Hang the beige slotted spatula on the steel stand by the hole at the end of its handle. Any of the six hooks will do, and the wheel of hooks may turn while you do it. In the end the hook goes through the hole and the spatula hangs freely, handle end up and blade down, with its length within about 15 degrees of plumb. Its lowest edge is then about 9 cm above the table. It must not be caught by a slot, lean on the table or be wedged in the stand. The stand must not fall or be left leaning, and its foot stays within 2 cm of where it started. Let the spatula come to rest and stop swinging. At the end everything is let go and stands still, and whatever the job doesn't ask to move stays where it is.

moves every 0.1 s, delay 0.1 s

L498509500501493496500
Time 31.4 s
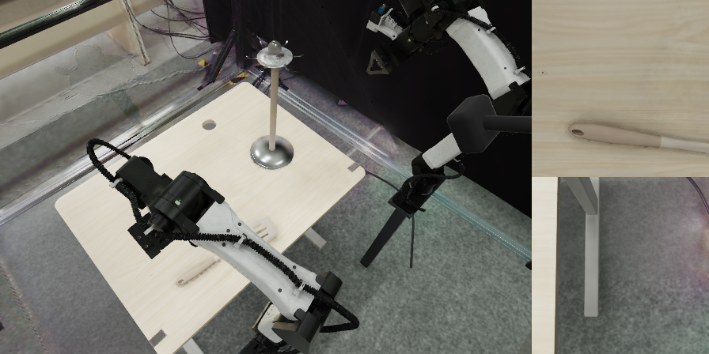C557 R574659445466588532572502570094 L448659322469590532569498572094

L497517500502486493500
L495533498503475486500
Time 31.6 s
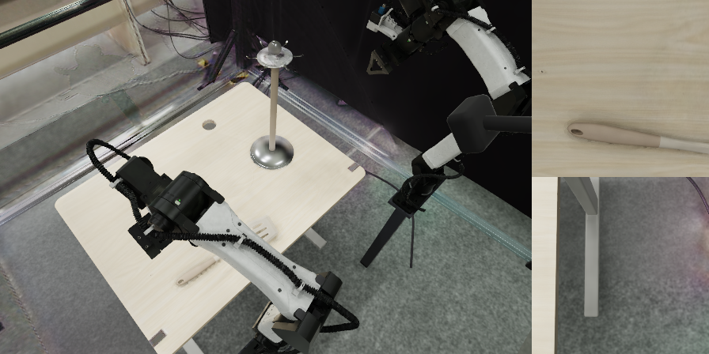C557 R574659445466588532572502570094 L448661322471590531567496574094

L494543497504466483500
L493551496504459481490
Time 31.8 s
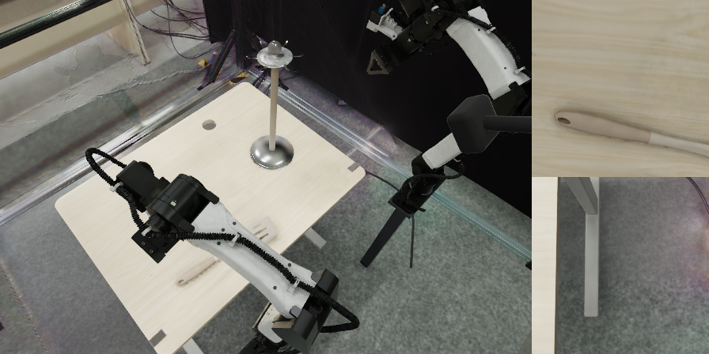C557 R574659445466588532572502570094 L448668322475593528556490582094

L492554495504455481490
L492554495504452483484
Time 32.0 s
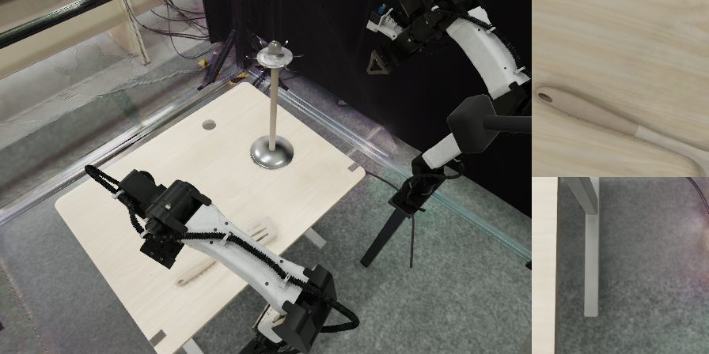C557 R574659445466588532572502570094 L448678321481595524537484592085

L491554494503451484489
L491553493503449486484
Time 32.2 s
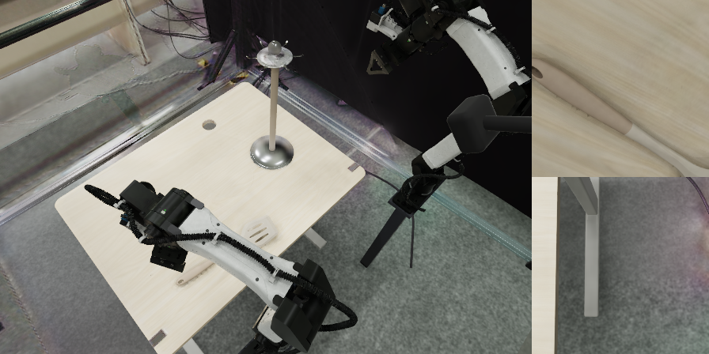C557 R574659445466588532572502570094 L448687320486597521514481597075

L491552492502448488489
L492553492502448489483
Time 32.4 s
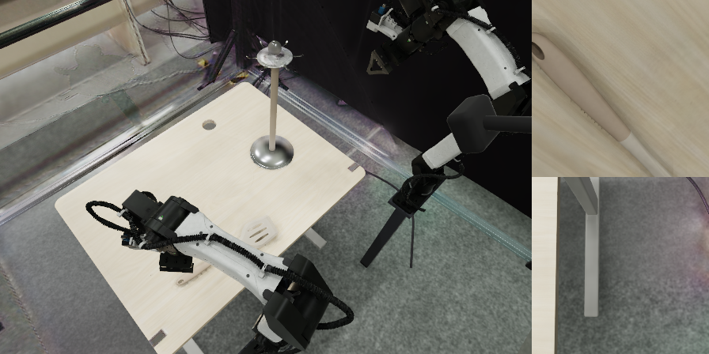C557 R574659445466588532572502570094 L448696319489598519489480597064

L493554491501449490489
L493552492501457493491
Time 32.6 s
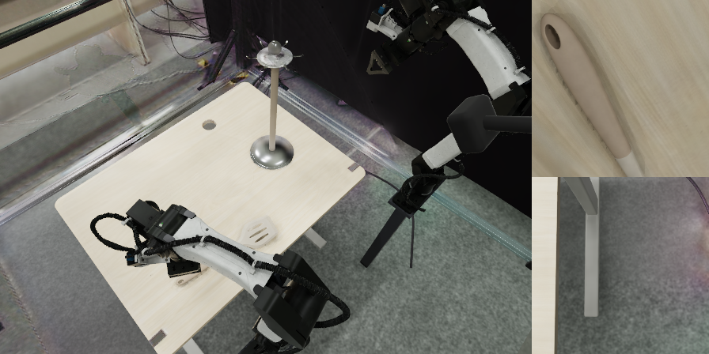C557 R574659445466588532572502570094 L449705318492598517465481592053

L494548492500466495500
L494529495500478499500
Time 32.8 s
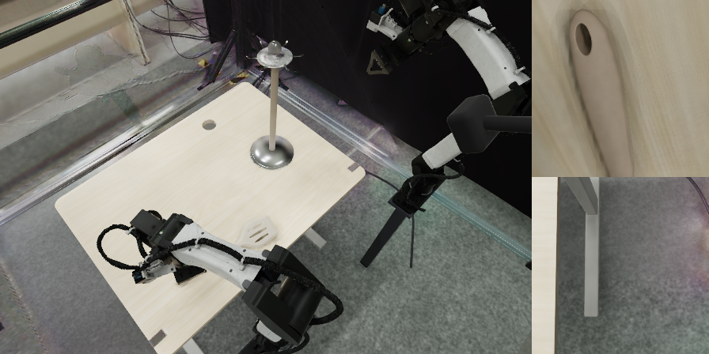C557 R574659445466588532572502570094 L449714317494599515448484584050

L493514496500486501500
L493503497499492502500
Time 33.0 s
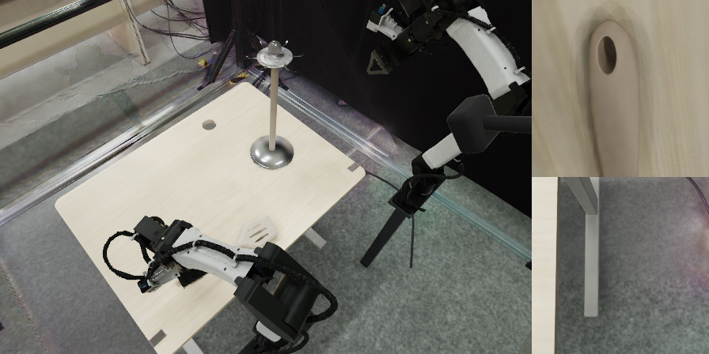C557 R574659445466588532572502570094 L448716317493598516442483580050

L496502495498494501500
L500503493497496500500
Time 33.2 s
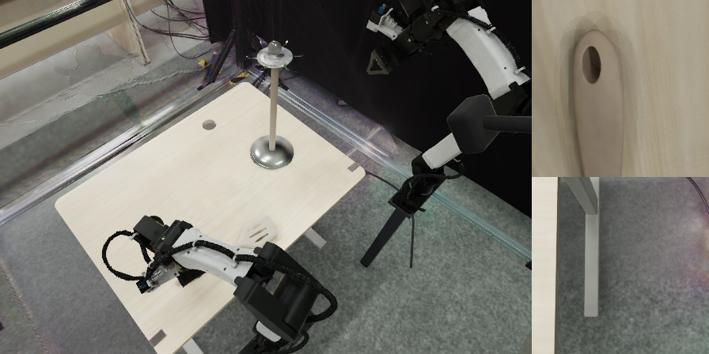C557 R574659445466588532572502570094 L447716317491598517441481578050

L501503493497497499500
L502503493497498499500
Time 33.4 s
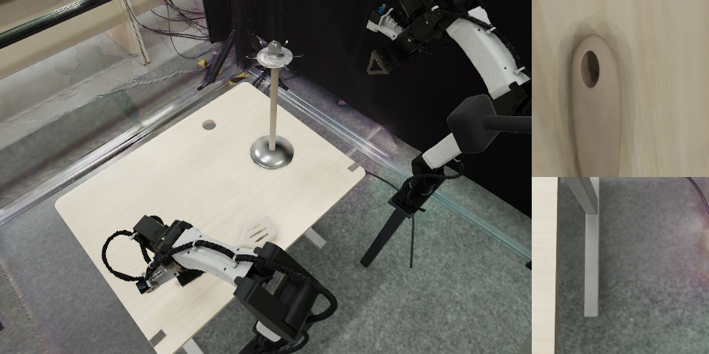C557 R574659445466588532572502570094 L447716317490598516440482578050

L502503494
L503503496
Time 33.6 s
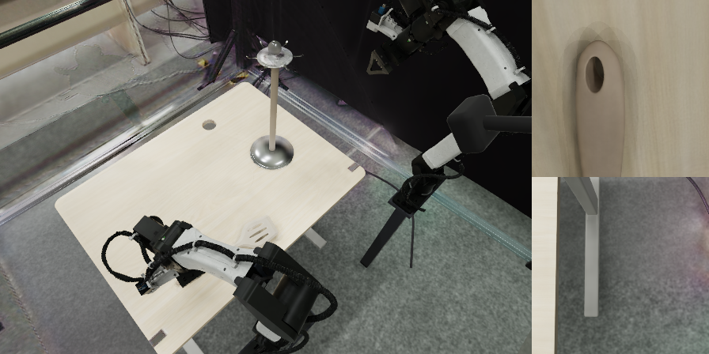C557 R574659445466588532572502570094 L447717316490598515439482577050

L503502497
L502501499
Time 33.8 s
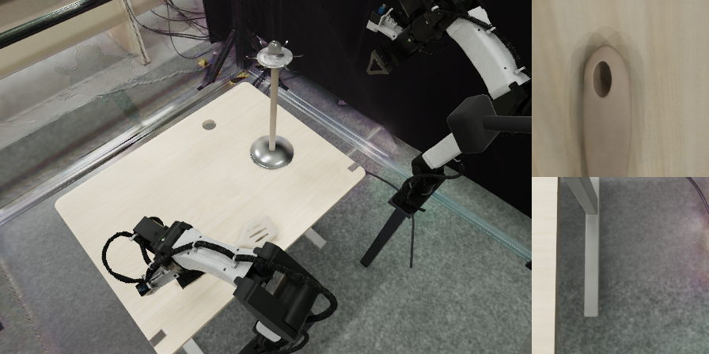C557 R574659445466588532572502570094 L447717316490598514439483577050

hold
L507509502500501499500
L513517505500502499500
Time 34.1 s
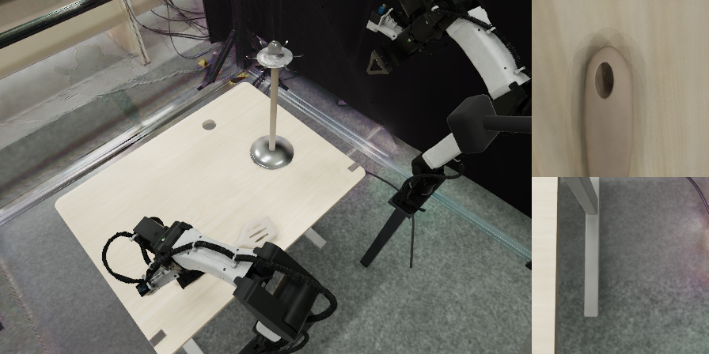C557 R574659445466588532572502570094 L447717316490599514439483577050

L513524507
L506522510502503501500
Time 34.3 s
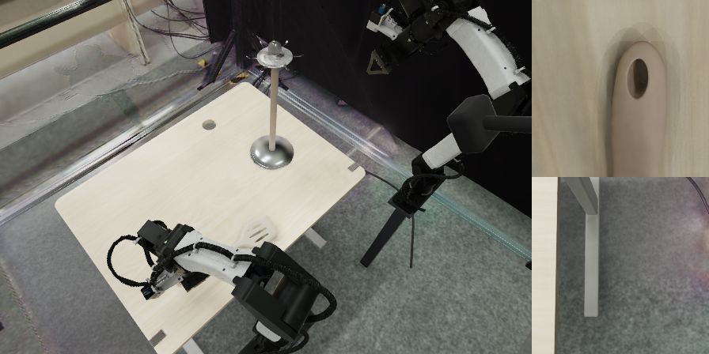C557 R574659445466588532572502570094 L451722315494599512438487578050

L498516512503503503500
L494514511503502504500
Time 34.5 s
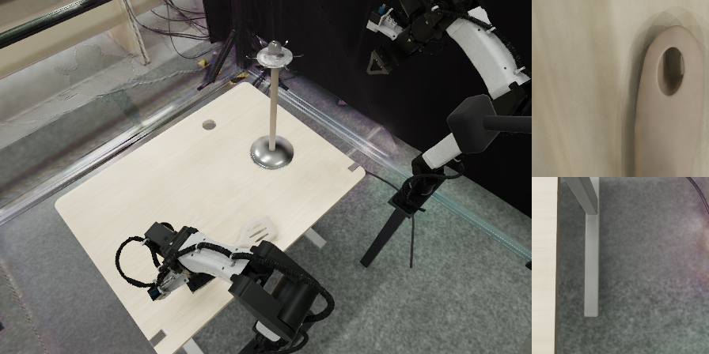C557 R574659445466588532572502570094 L452726315495599511439488578050

L494511512503502504500
L495508510502501503500
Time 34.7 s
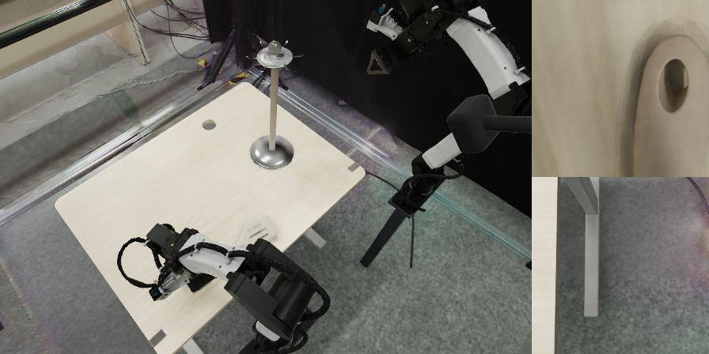C557 R574659445466588532572502570094 L452728316494599512439487578050

L495507509502501503500
L495507508502501502500
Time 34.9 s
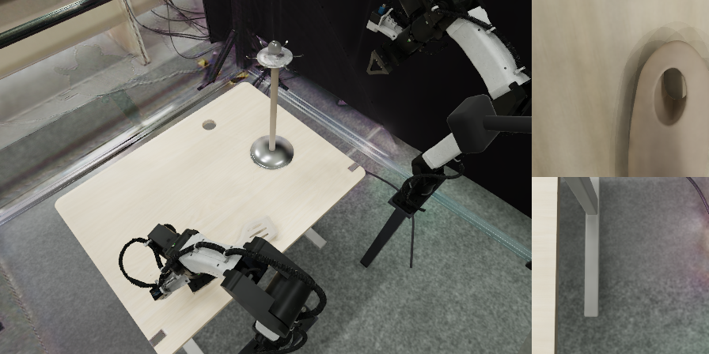C557 R574659445466588532572502570094 L451729316493599512439486578050

L497507507502501502500
L497507507
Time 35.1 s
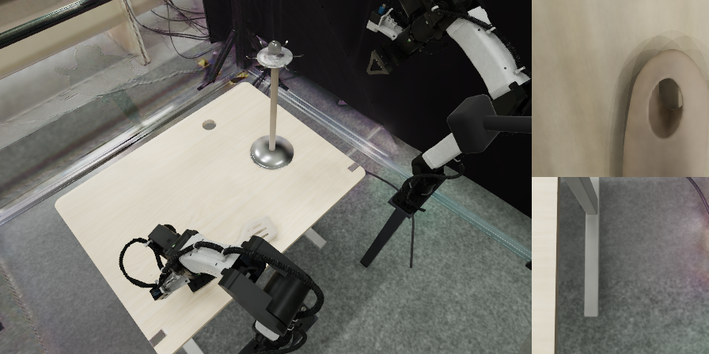C557 R574659445466588532572502570094 L451731317493599512439486578050

L497507508502502502500
L497506508
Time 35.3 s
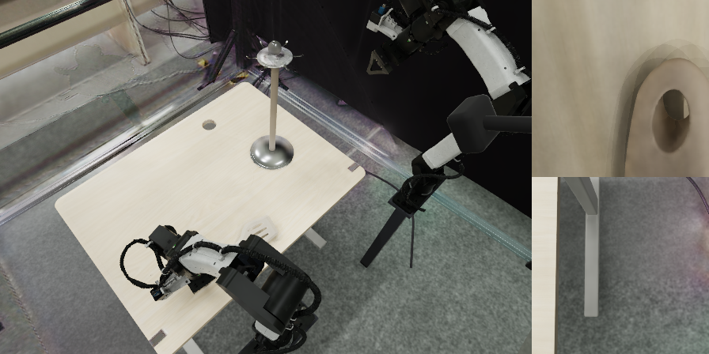C557 R574659445466588532572502570094 L451732317493599512439486578050

L498504507
L498504507
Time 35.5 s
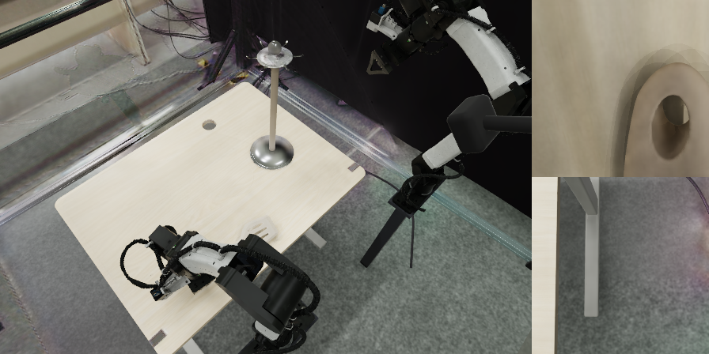C557 R574659445466588532572502570094 L451732317493599512439486578050

L498504507
L497504507
L498504507
L498504507
L497504507
L498504507
L498504507
L498504507
L498504507
L498504507
L498504507
L497506508
L497508508
L497507508
L497507508
L497507508502502502460
L497507508502502502460
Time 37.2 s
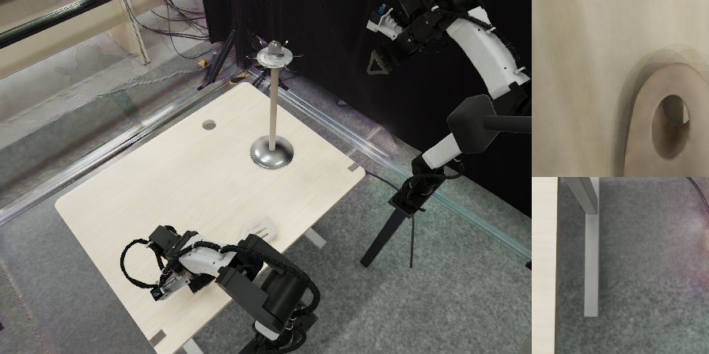C557 R574659445466588532572502570094 L450732317491599514439484578031

L500506506501502500470
L505506501499501498479
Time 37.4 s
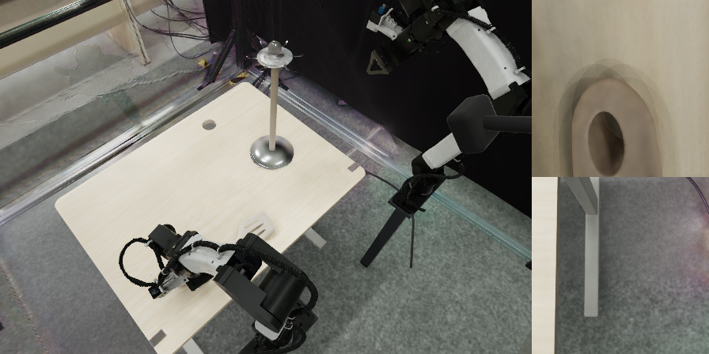C557 R574659445466588532572502570094 L449732318490598514440482578022

L505506501499501498479
L505506501499501498479
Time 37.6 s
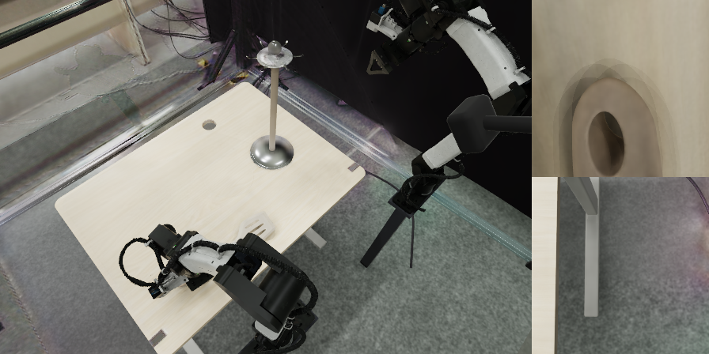C557 R574659445466588532572502570094 L449732318490598514440483578022

L505497503500503499490
L505488506501504499490
L505472517506510503490
L505456529511516507490
L507440544518525512490
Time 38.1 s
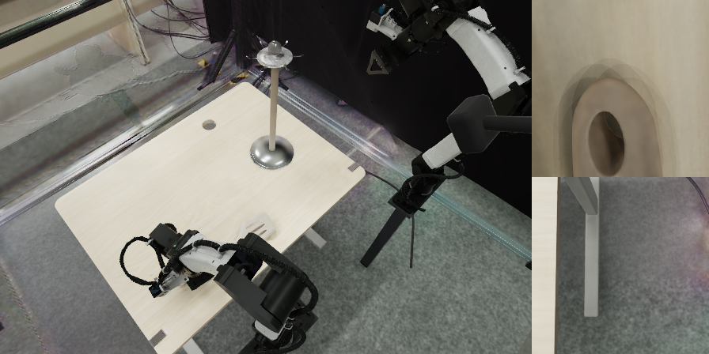C557 R574659445466588532572502570094 L450731320490598515444482581022

L506430555524531516490
L510429560527535518490
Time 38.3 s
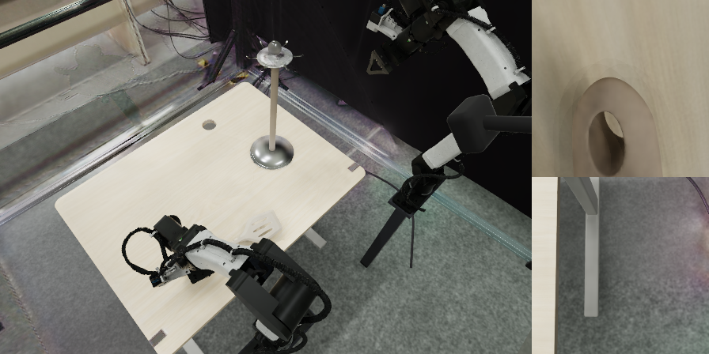C557 R574659445466588532572502570094 L451722326484596525456471585022

L514431560527537519490
L517432560528537521490
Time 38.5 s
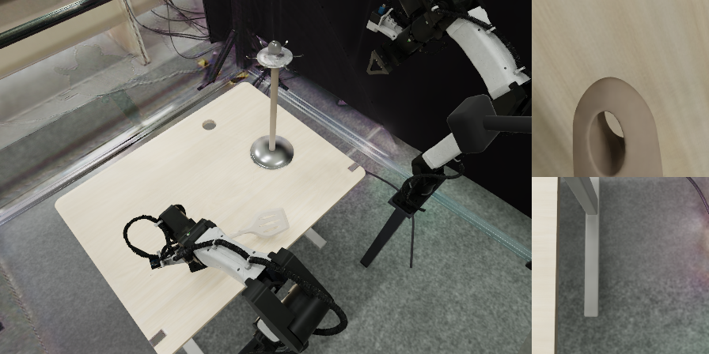C557 R574659445466588532572502570094 L454716333483592535472461588022

L516427562530538523490
L516422563532538526490
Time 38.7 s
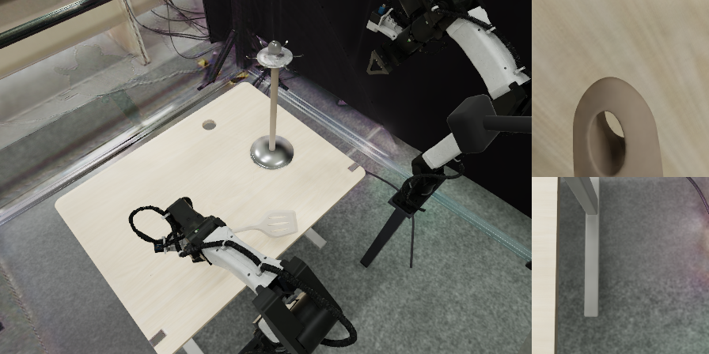C557 R574659445466588532572502570094 L456710339483587547490451587022

L518419562533538527490
L519415561534537530490
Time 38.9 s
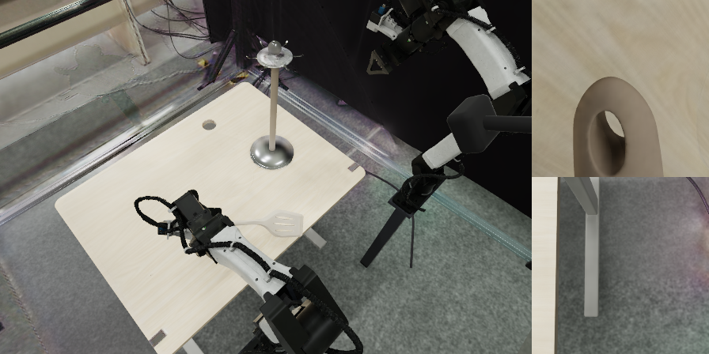C557 R574659445466588532572502570094 L459705346484580558509443582022

L520410560535537531490
L521406559536536534490
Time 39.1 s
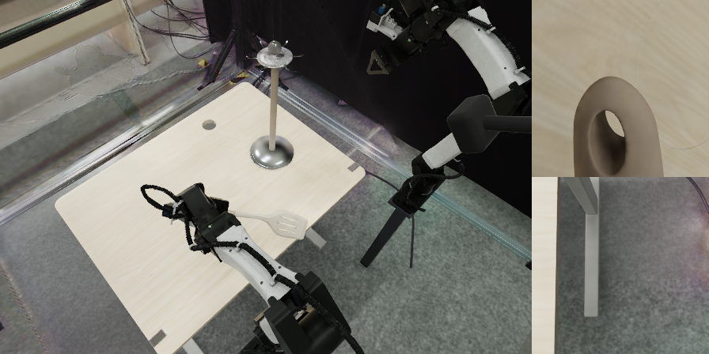C557 R574659445466588532572502570094 L462699353487572568528437573022

L522402557536535535490
L524399554537534537490
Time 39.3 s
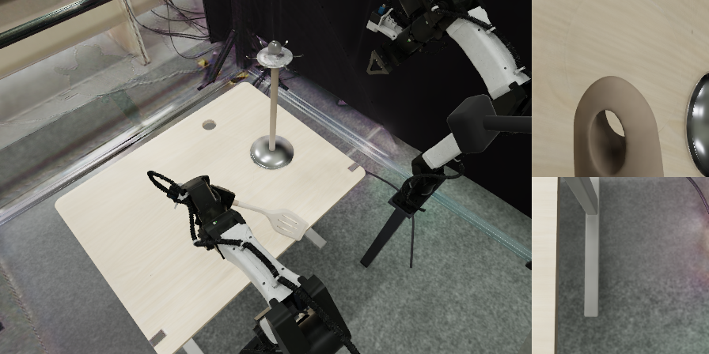C557 R574659445466588532572502570094 L465692361490563577546435560022

L525397552538533538490
L527397549538532540490
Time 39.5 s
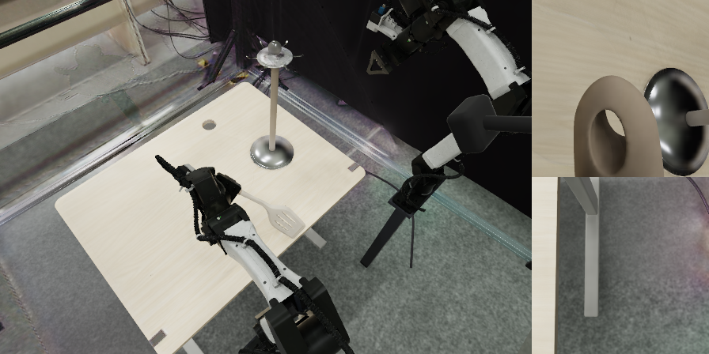C557 R574659445466588532572502570094 L468683368493552585563436545022

L529399547538530540490
L531402543538529541490
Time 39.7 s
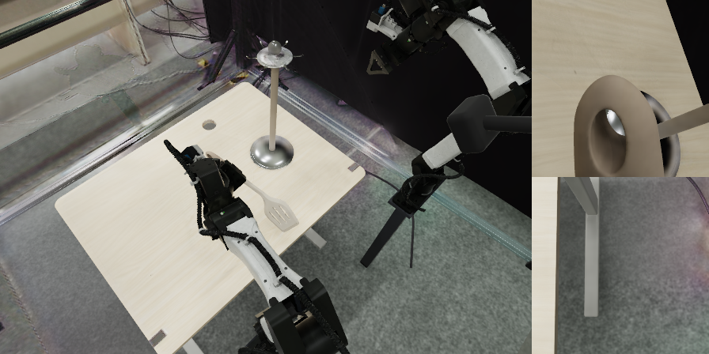C557 R574659445466588532572502570094 L471674374498541591578443528022

L533403539539527542490
L534406533538524540490
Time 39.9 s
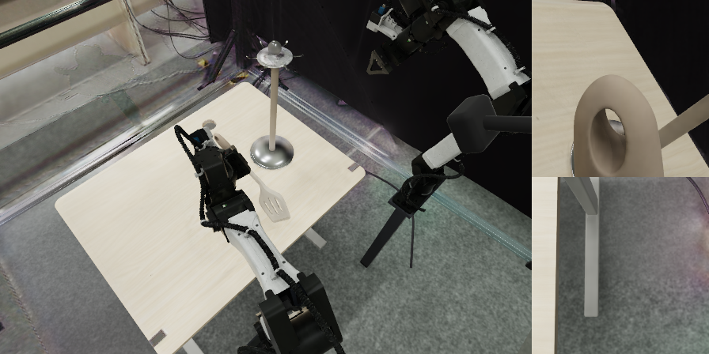C557 R574659445466588532572502570094 L474668381503531595588454512022

L535407528538522538490
L532415521535518533490
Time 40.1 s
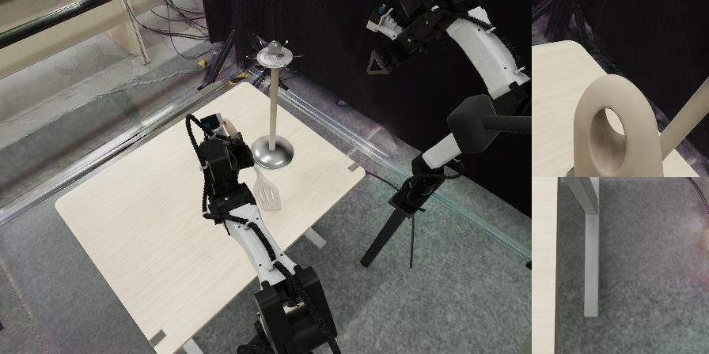C557 R574659445466588532572502570094 L478661386509521597594467498022

L528423516531514528490
L521436508525510521490
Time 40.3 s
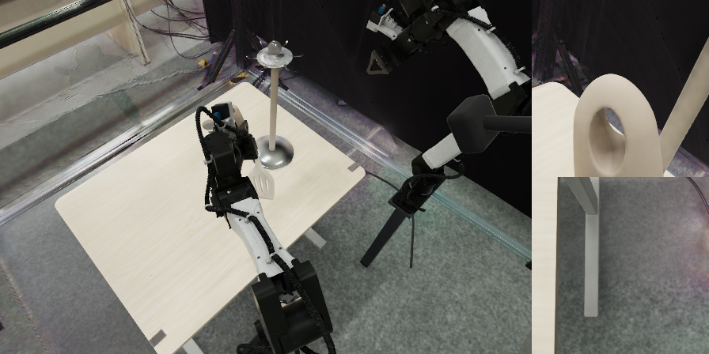C557 R574659445466588532572502570094 L481656389513514598597478490022

L515444503521508515490
L511450499518506511490
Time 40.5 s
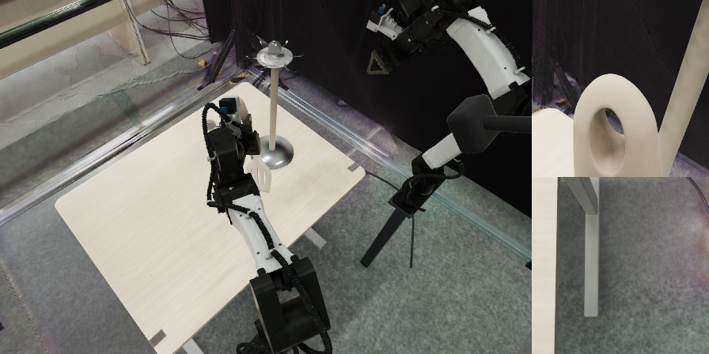C557 R574659445466588532572502570094 L483654391515511598598484487022

L510453498516506509490
L510455498515505508490
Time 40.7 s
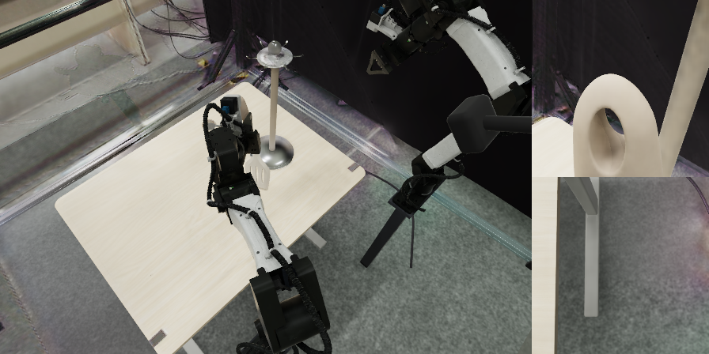C557 R574659445466588532572502570094 L483653391515509598598485487022

L510456498514505508490
L509460498513504507490
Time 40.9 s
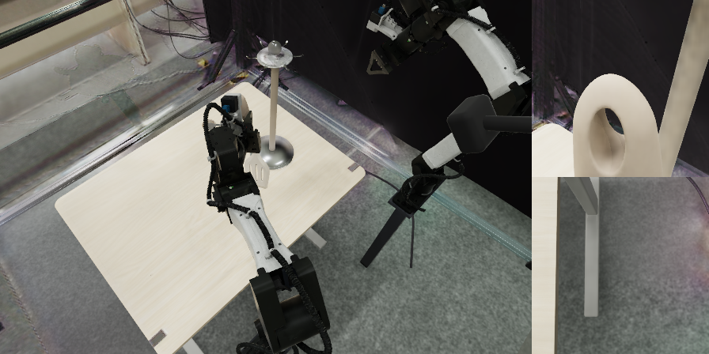C557 R574659445466588532572502570094 L483649391516506598598488485022

L507471497510503505490
L505484497506502503490
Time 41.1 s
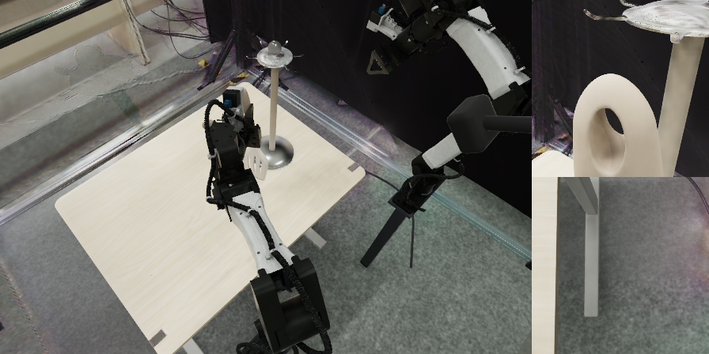C557 R574659445466588532572502570094 L484644391518500598598493482022

L502493497
L501496497
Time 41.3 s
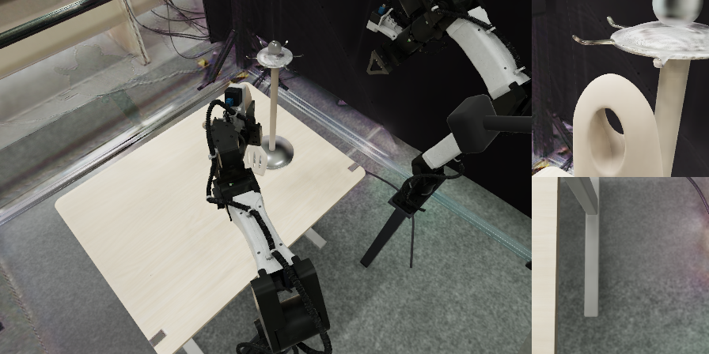C557 R574659445466588532572502570094 L485643391519499598598494481022

L500498497
L500498498
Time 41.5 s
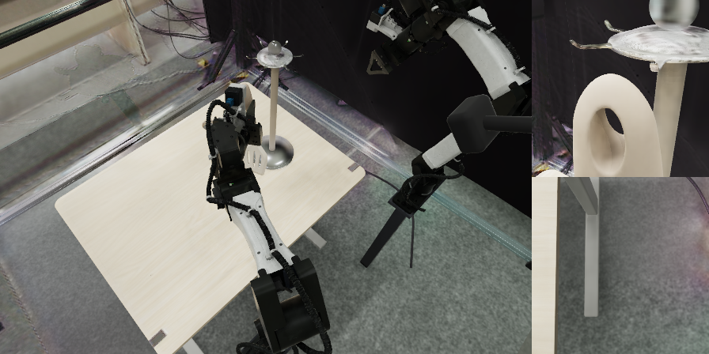C557 R574659445466588532572502570094 L485642391520498598598495480022

L500499498
hold
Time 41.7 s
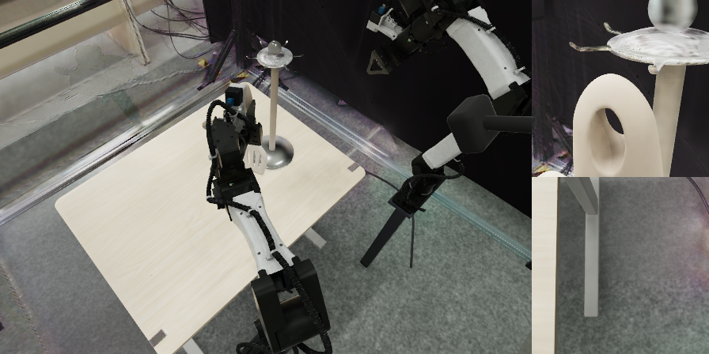C557 R574659445466588532572502570094 L485642391520498598598495480022

hold
L499502500
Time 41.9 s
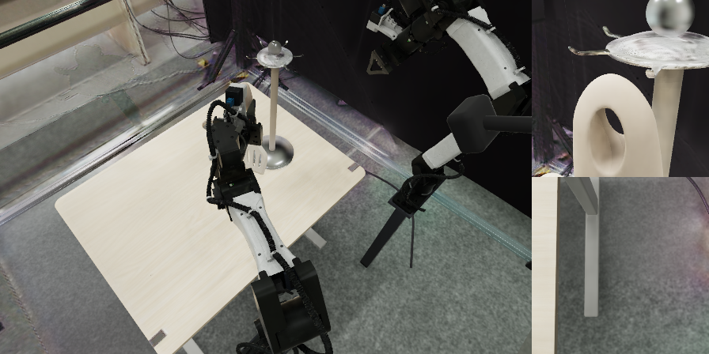C557 R574659445466588532572502570094 L485641391520498598598495480022

L499503500
L499503500
L499503500
L499503500
L501506508
L503509515498500501490
L506511523
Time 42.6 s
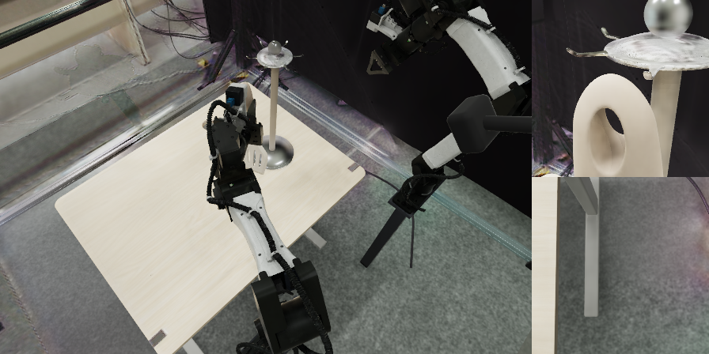C557 R574659445466588532572502570094 L487641391521498598598495479022

L504513529498498502490
L501512530498497502490
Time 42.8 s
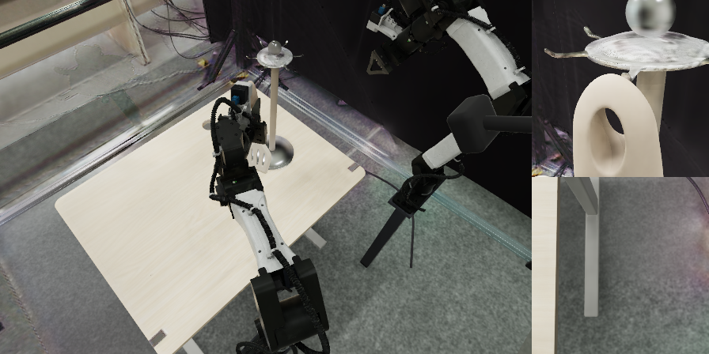C557 R574659445466588532572502570094 L489643394523499597597495477022

L497508524499496503490
L496504520500496502490
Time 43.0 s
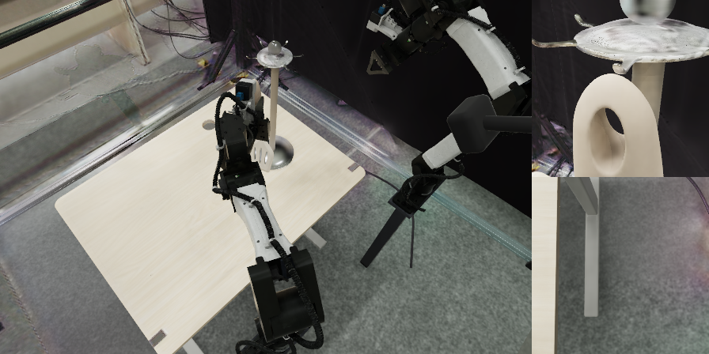C557 R574659445466588532572502570094 L490645397523500597597496477022

L496503518500496502490
L498504518500497501490
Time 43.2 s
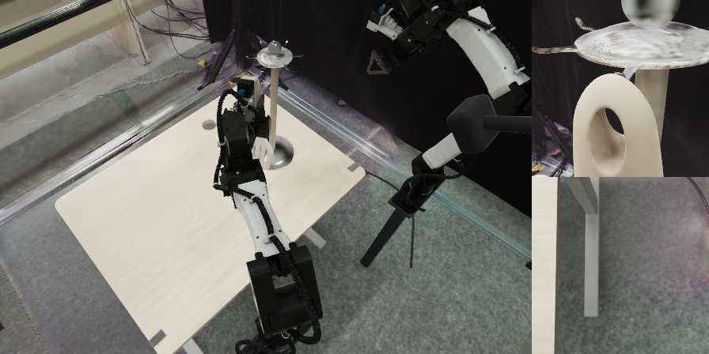C557 R574659445466588532572502570094 L491644399522500598598497478022

L498506519
L497506518
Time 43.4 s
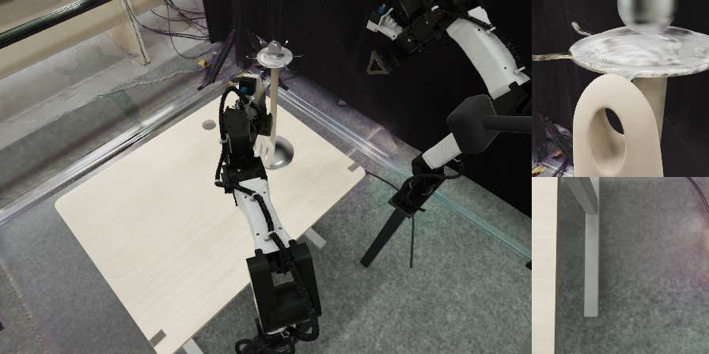C557 R574659445466588532572502570094 L491644400522500598598497478022

L497505517
L498503517
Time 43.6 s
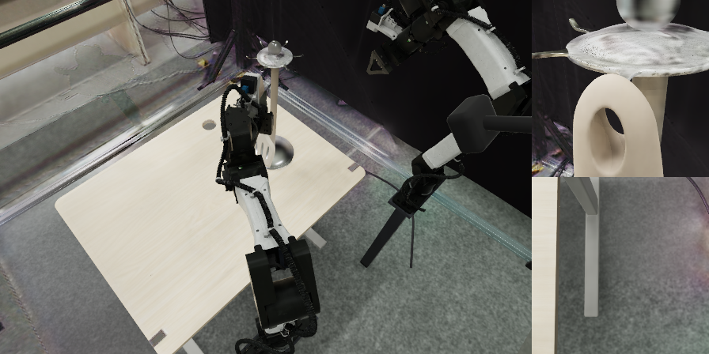C557 R574659445466588532572502570094 L492645402522501598598497478022

L497503515
L496503513
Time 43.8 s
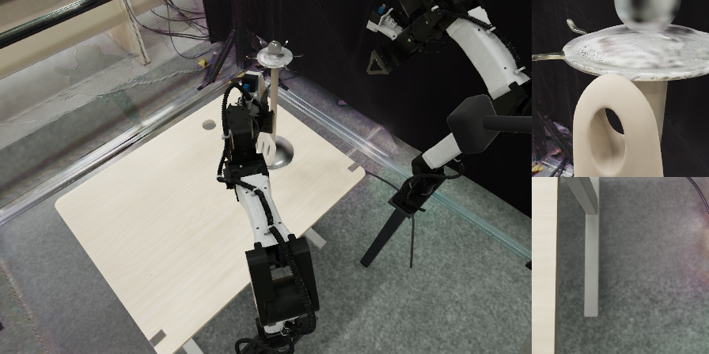C557 R574659445466588532572502570094 L492644403522500598598497478022

L494504510
L494504510
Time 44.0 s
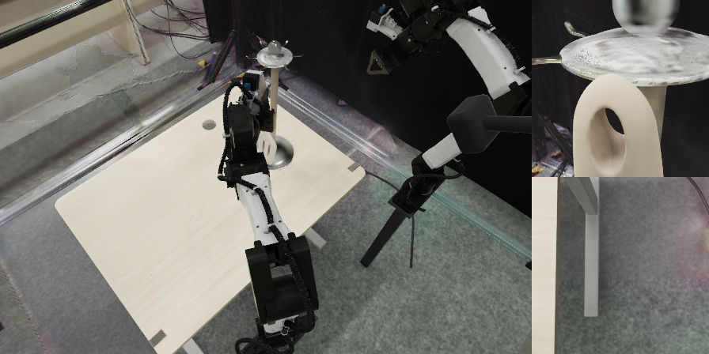C557 R574659445466588532572502570094 L492644403521501598598497479022

L495504510
L495504508
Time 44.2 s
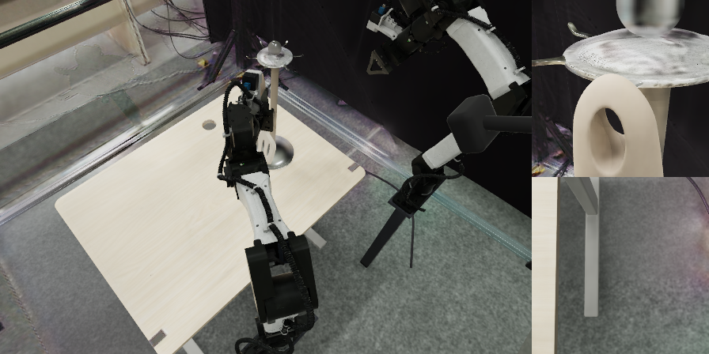C557 R574659445466588532572502570094 L492645404521500598598497480022

L497502504
L499499502
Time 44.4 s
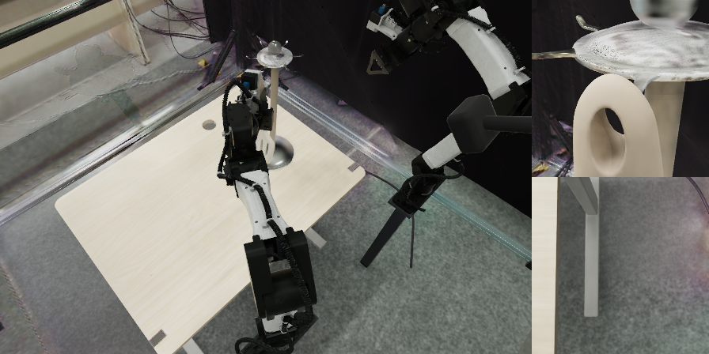C557 R574659445466588532572502570094 L491646405520501598598497480022

L500497500
L500498500
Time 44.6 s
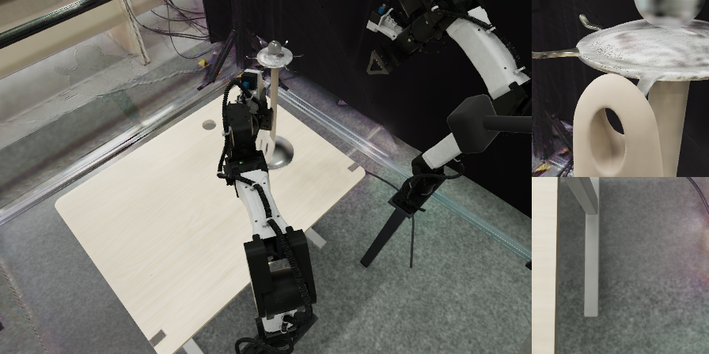C557 R574659445466588532572502570094 L491645405519500598598498481022

hold
hold
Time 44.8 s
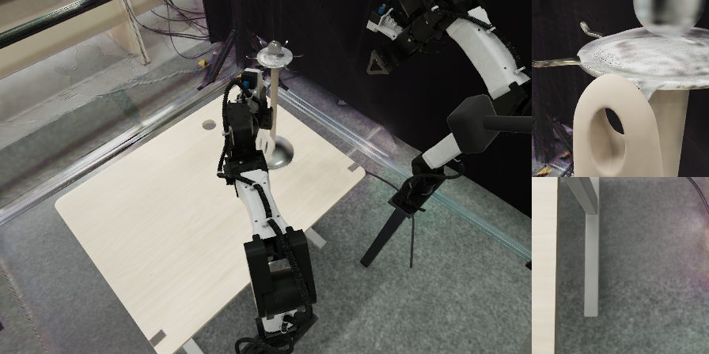C557 R574659445466588532572502570094 L491645405519500598598498481022

hold
L501501502
L502501503
L502501505
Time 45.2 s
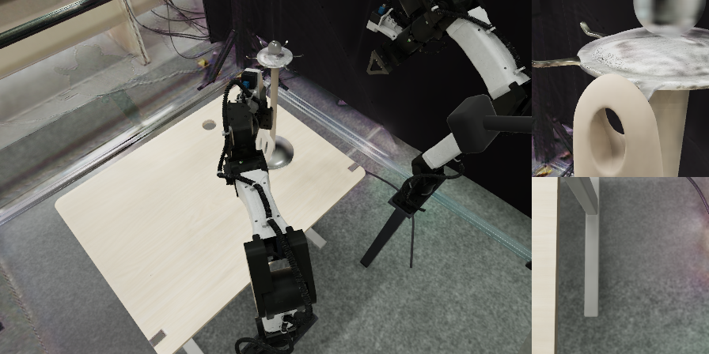C557 R574659445466588532572502570094 L491645406519500598598498481022

L502502505
L502502505
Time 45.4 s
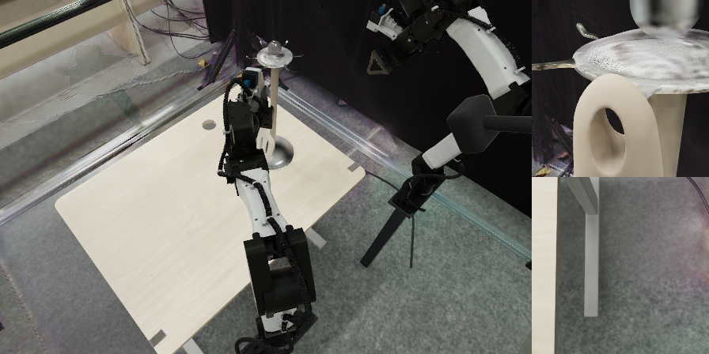C557 R574659445466588532572502570094 L492645406520500598598498480022

L502503505
L503502505
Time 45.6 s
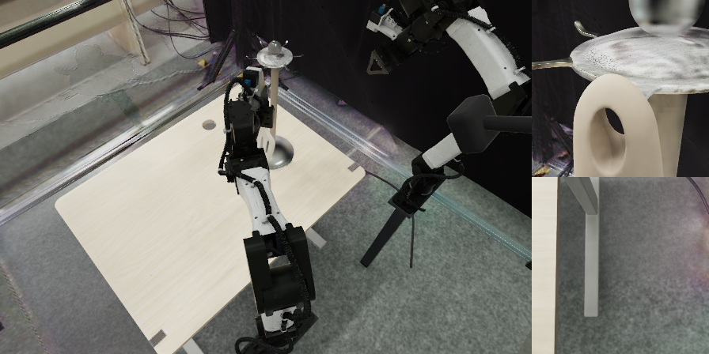C557 R574659445466588532572502570094 L492646407520501598598498480022

L503501505
L501500504
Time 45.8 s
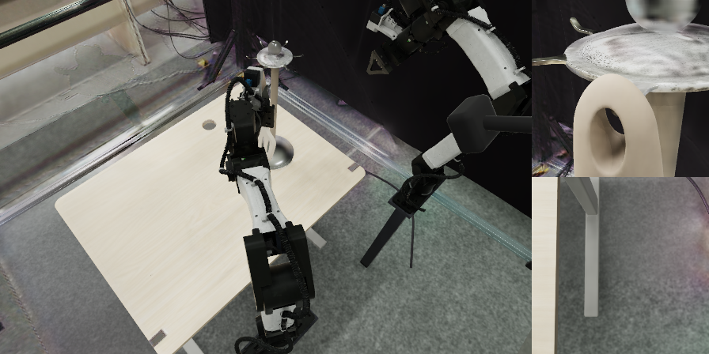C557 R574659445466588532572502570094 L493646408520501598598497480022

L500499502
hold
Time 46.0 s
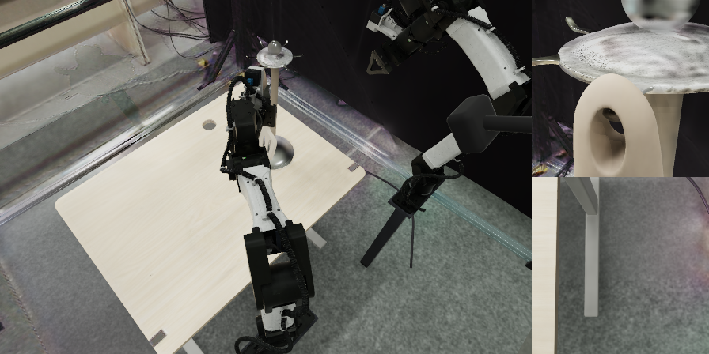C557 R574659445466588532572502570094 L493646408520501598598497480022

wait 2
L501500503
L502501505
L503502507
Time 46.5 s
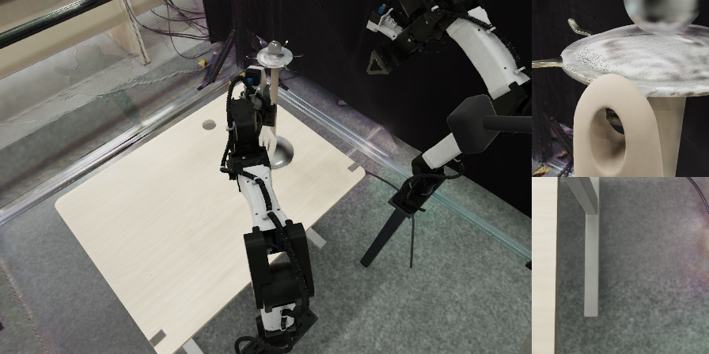C557 R574659445466588532572502570094 L493646409520500598598498480022

L503504507
L502503504
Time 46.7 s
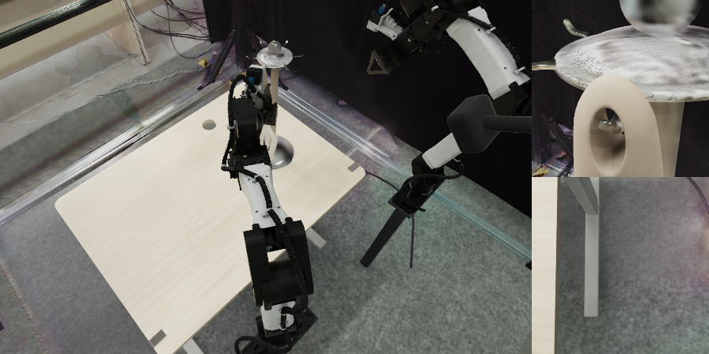C557 R574659445466588532572502570094 L494647410520501598598498480022

L501501502
hold
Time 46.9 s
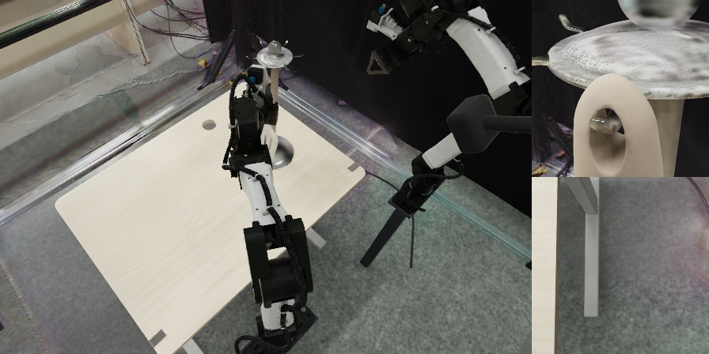C557 R574659445466588532572502570094 L494647411520501598598497480022

hold
hold
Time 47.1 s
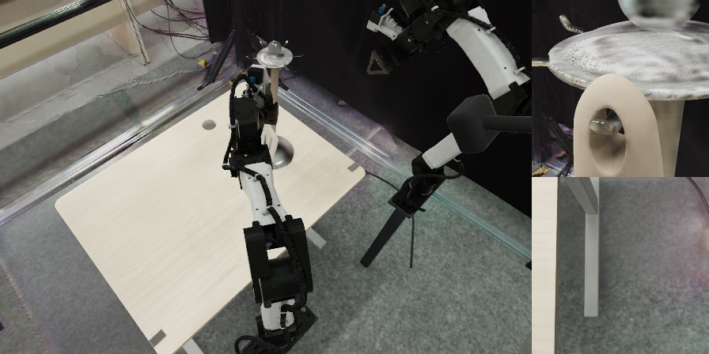C557 R574659445466588532572502570094 L494647411519501598598498481022

hold
L500500500500500501514
L500500500500500501513
L500500500500500500511
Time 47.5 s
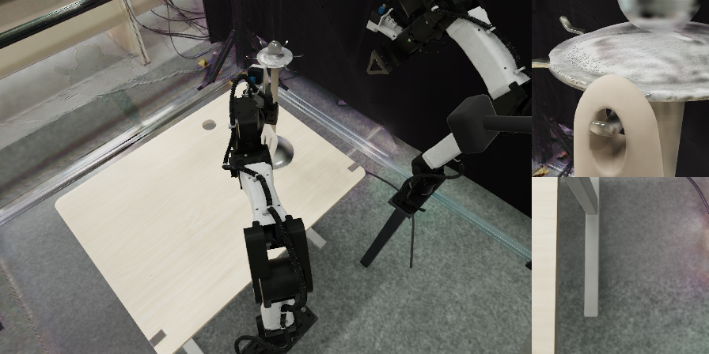C557 R574659445466588532572502570094 L494646411519500598598498481034

L500503500
L500506500
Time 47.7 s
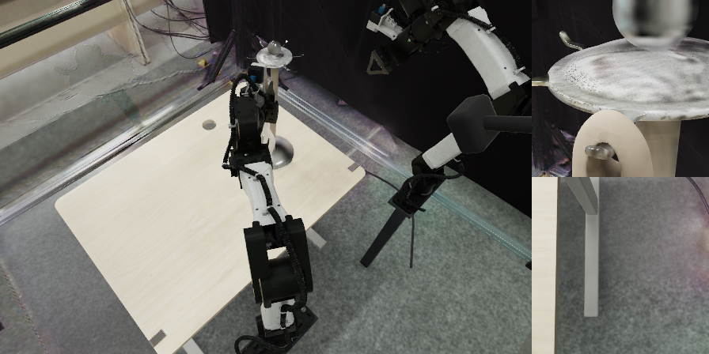C557 R574659445466588532572502570094 L494645411519499598598499481034

L500507500
L499506495498500499517
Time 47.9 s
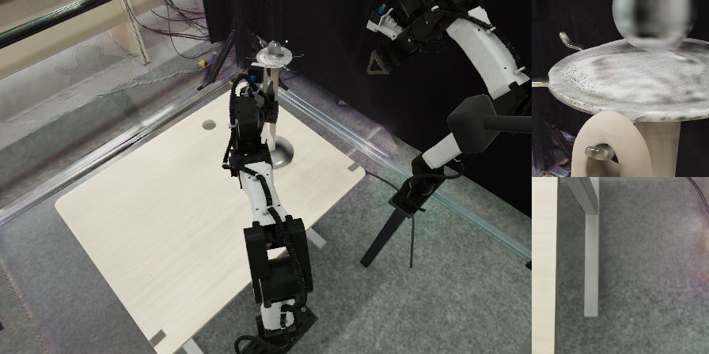C557 R574659445466588532572502570094 L494645411519499598598499481034

L498506490498500499517
L495504480498500499513
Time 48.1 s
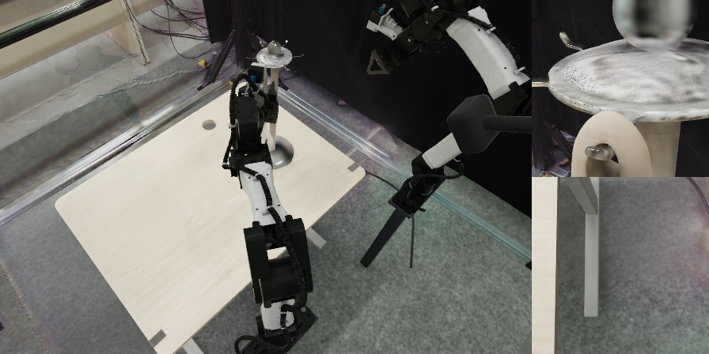C557 R574659445466588532572502570094 L494645411519499598598499481050

L494502470498500499505
L494492460
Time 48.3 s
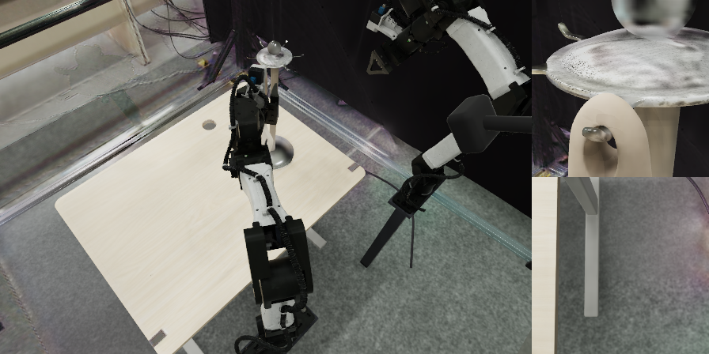C557 R574659445466588532572502570094 L494647409519500598598498481055

L491483455
L494483459
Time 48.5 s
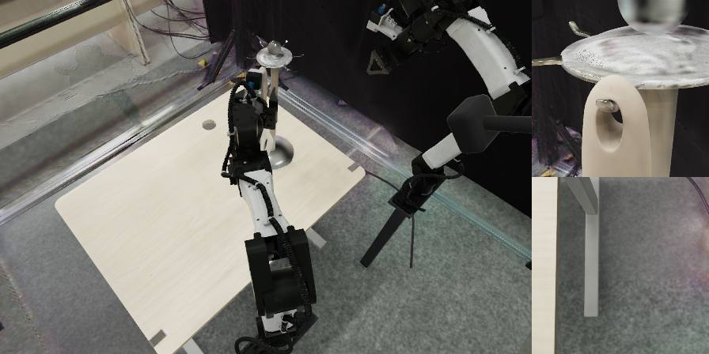C557 R574659445466588532572502570094 L492642403517497599599500483055

L497490465496503499500
L500505477494504498500
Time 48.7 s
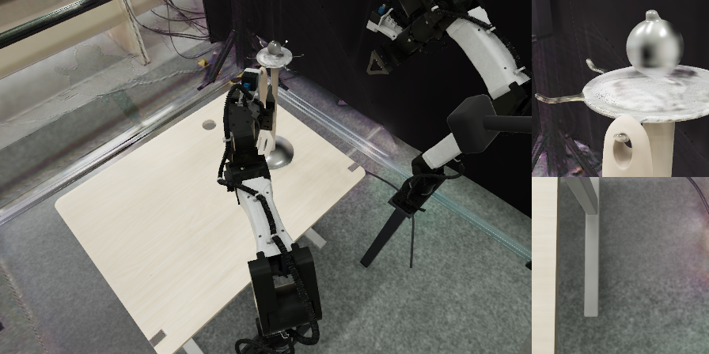C557 R574659445466588532572502570094 L490636397517494598599501484055

L502514486492504498500
L503517491493503498500
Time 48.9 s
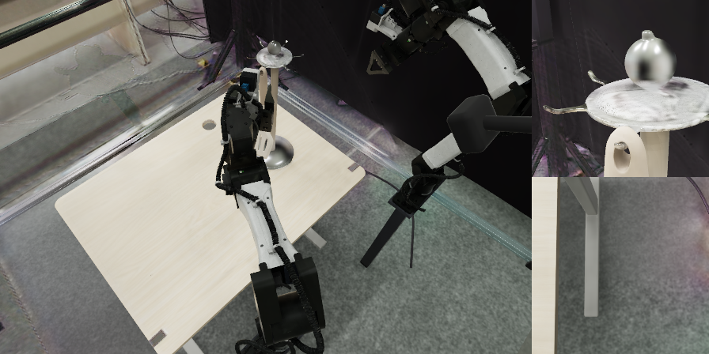C557 R574659445466588532572502570094 L490636396517495598599501483055

L503516492493503498500
L502513492495503498500
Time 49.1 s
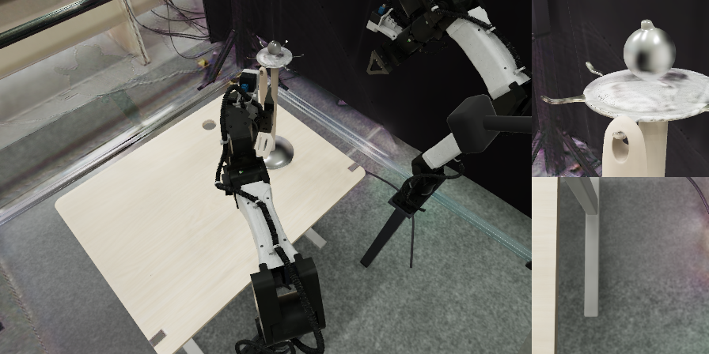C557 R574659445466588532572502570094 L490637396517497598598500483055

L502512492495503498500
L502509493496502499500
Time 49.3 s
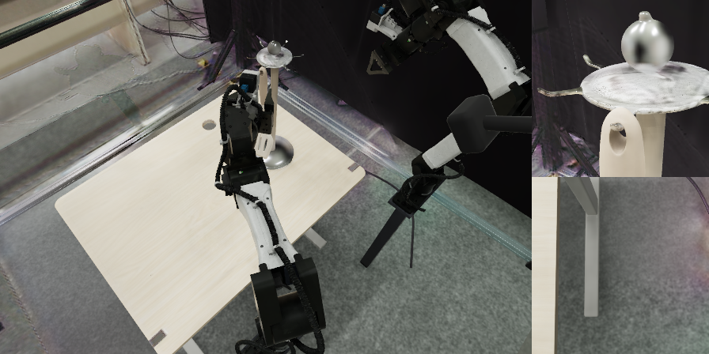C557 R574659445466588532572502570094 L490639395519499598598499481055

L502505494
L501502497
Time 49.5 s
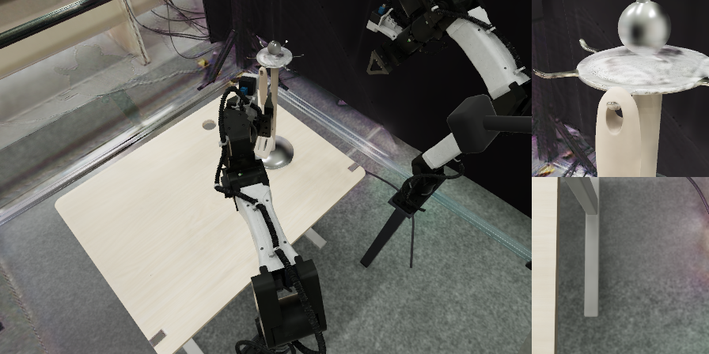C557 R574659445466588532572502570094 L491639394519500598598498481055

hold
hold
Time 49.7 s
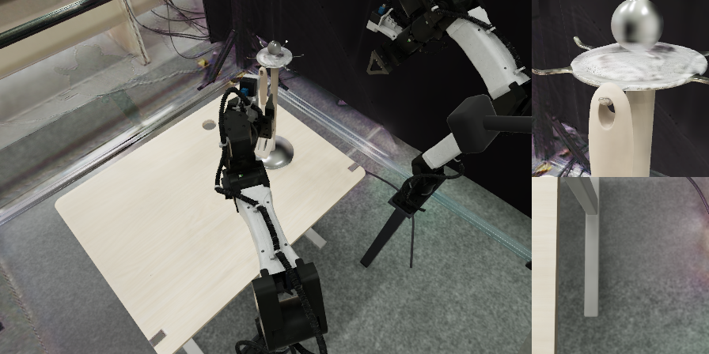C557 R574659445466588532572502570094 L491639394520501598598498480055

hold
hold
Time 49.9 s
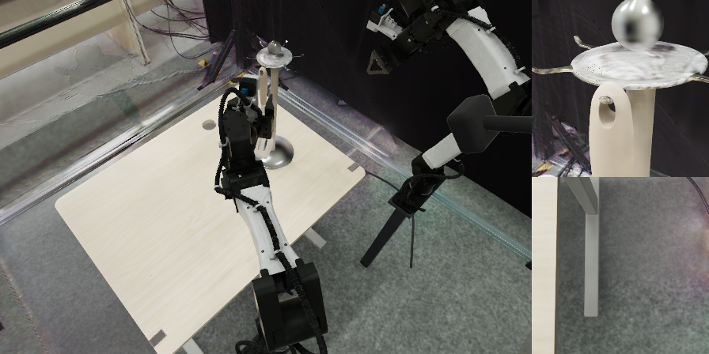C557 R574659445466588532572502570094 L491639394520501598598498480055

hold
hold
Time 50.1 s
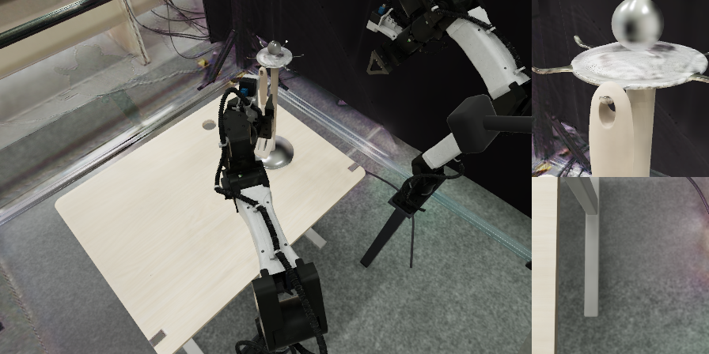C557 R574659445466588532572502570094 L491640394520501598598498480055

hold
hold
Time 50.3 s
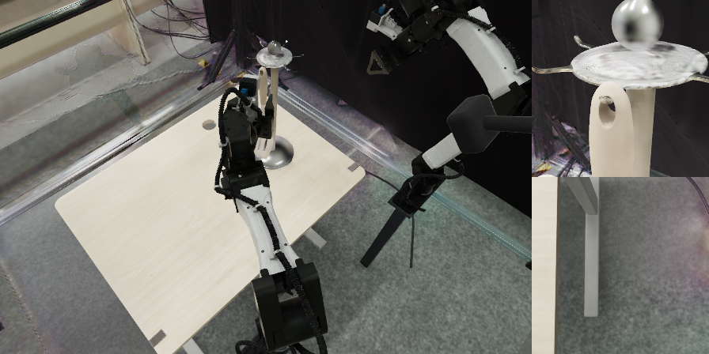C557 R574659445466588532572502570094 L491640394520501598598498480055

hold
hold
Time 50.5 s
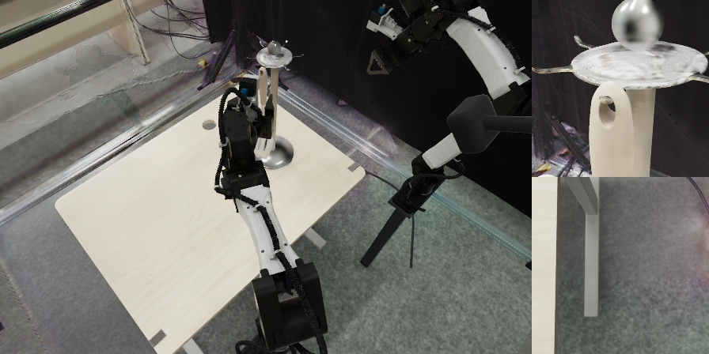C557 R574659445466588532572502570094 L491640394520501598598498480055

hold
hold
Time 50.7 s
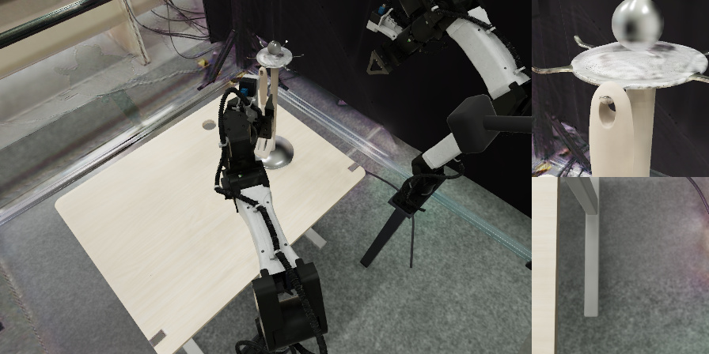C557 R574659445466588532572502570094 L491640394520501598598498480055

hold
hold
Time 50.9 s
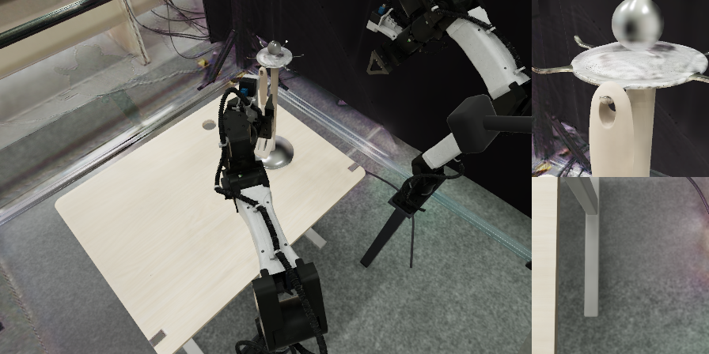C557 R574659445466588532572502570094 L491640394520501598598498480055

done
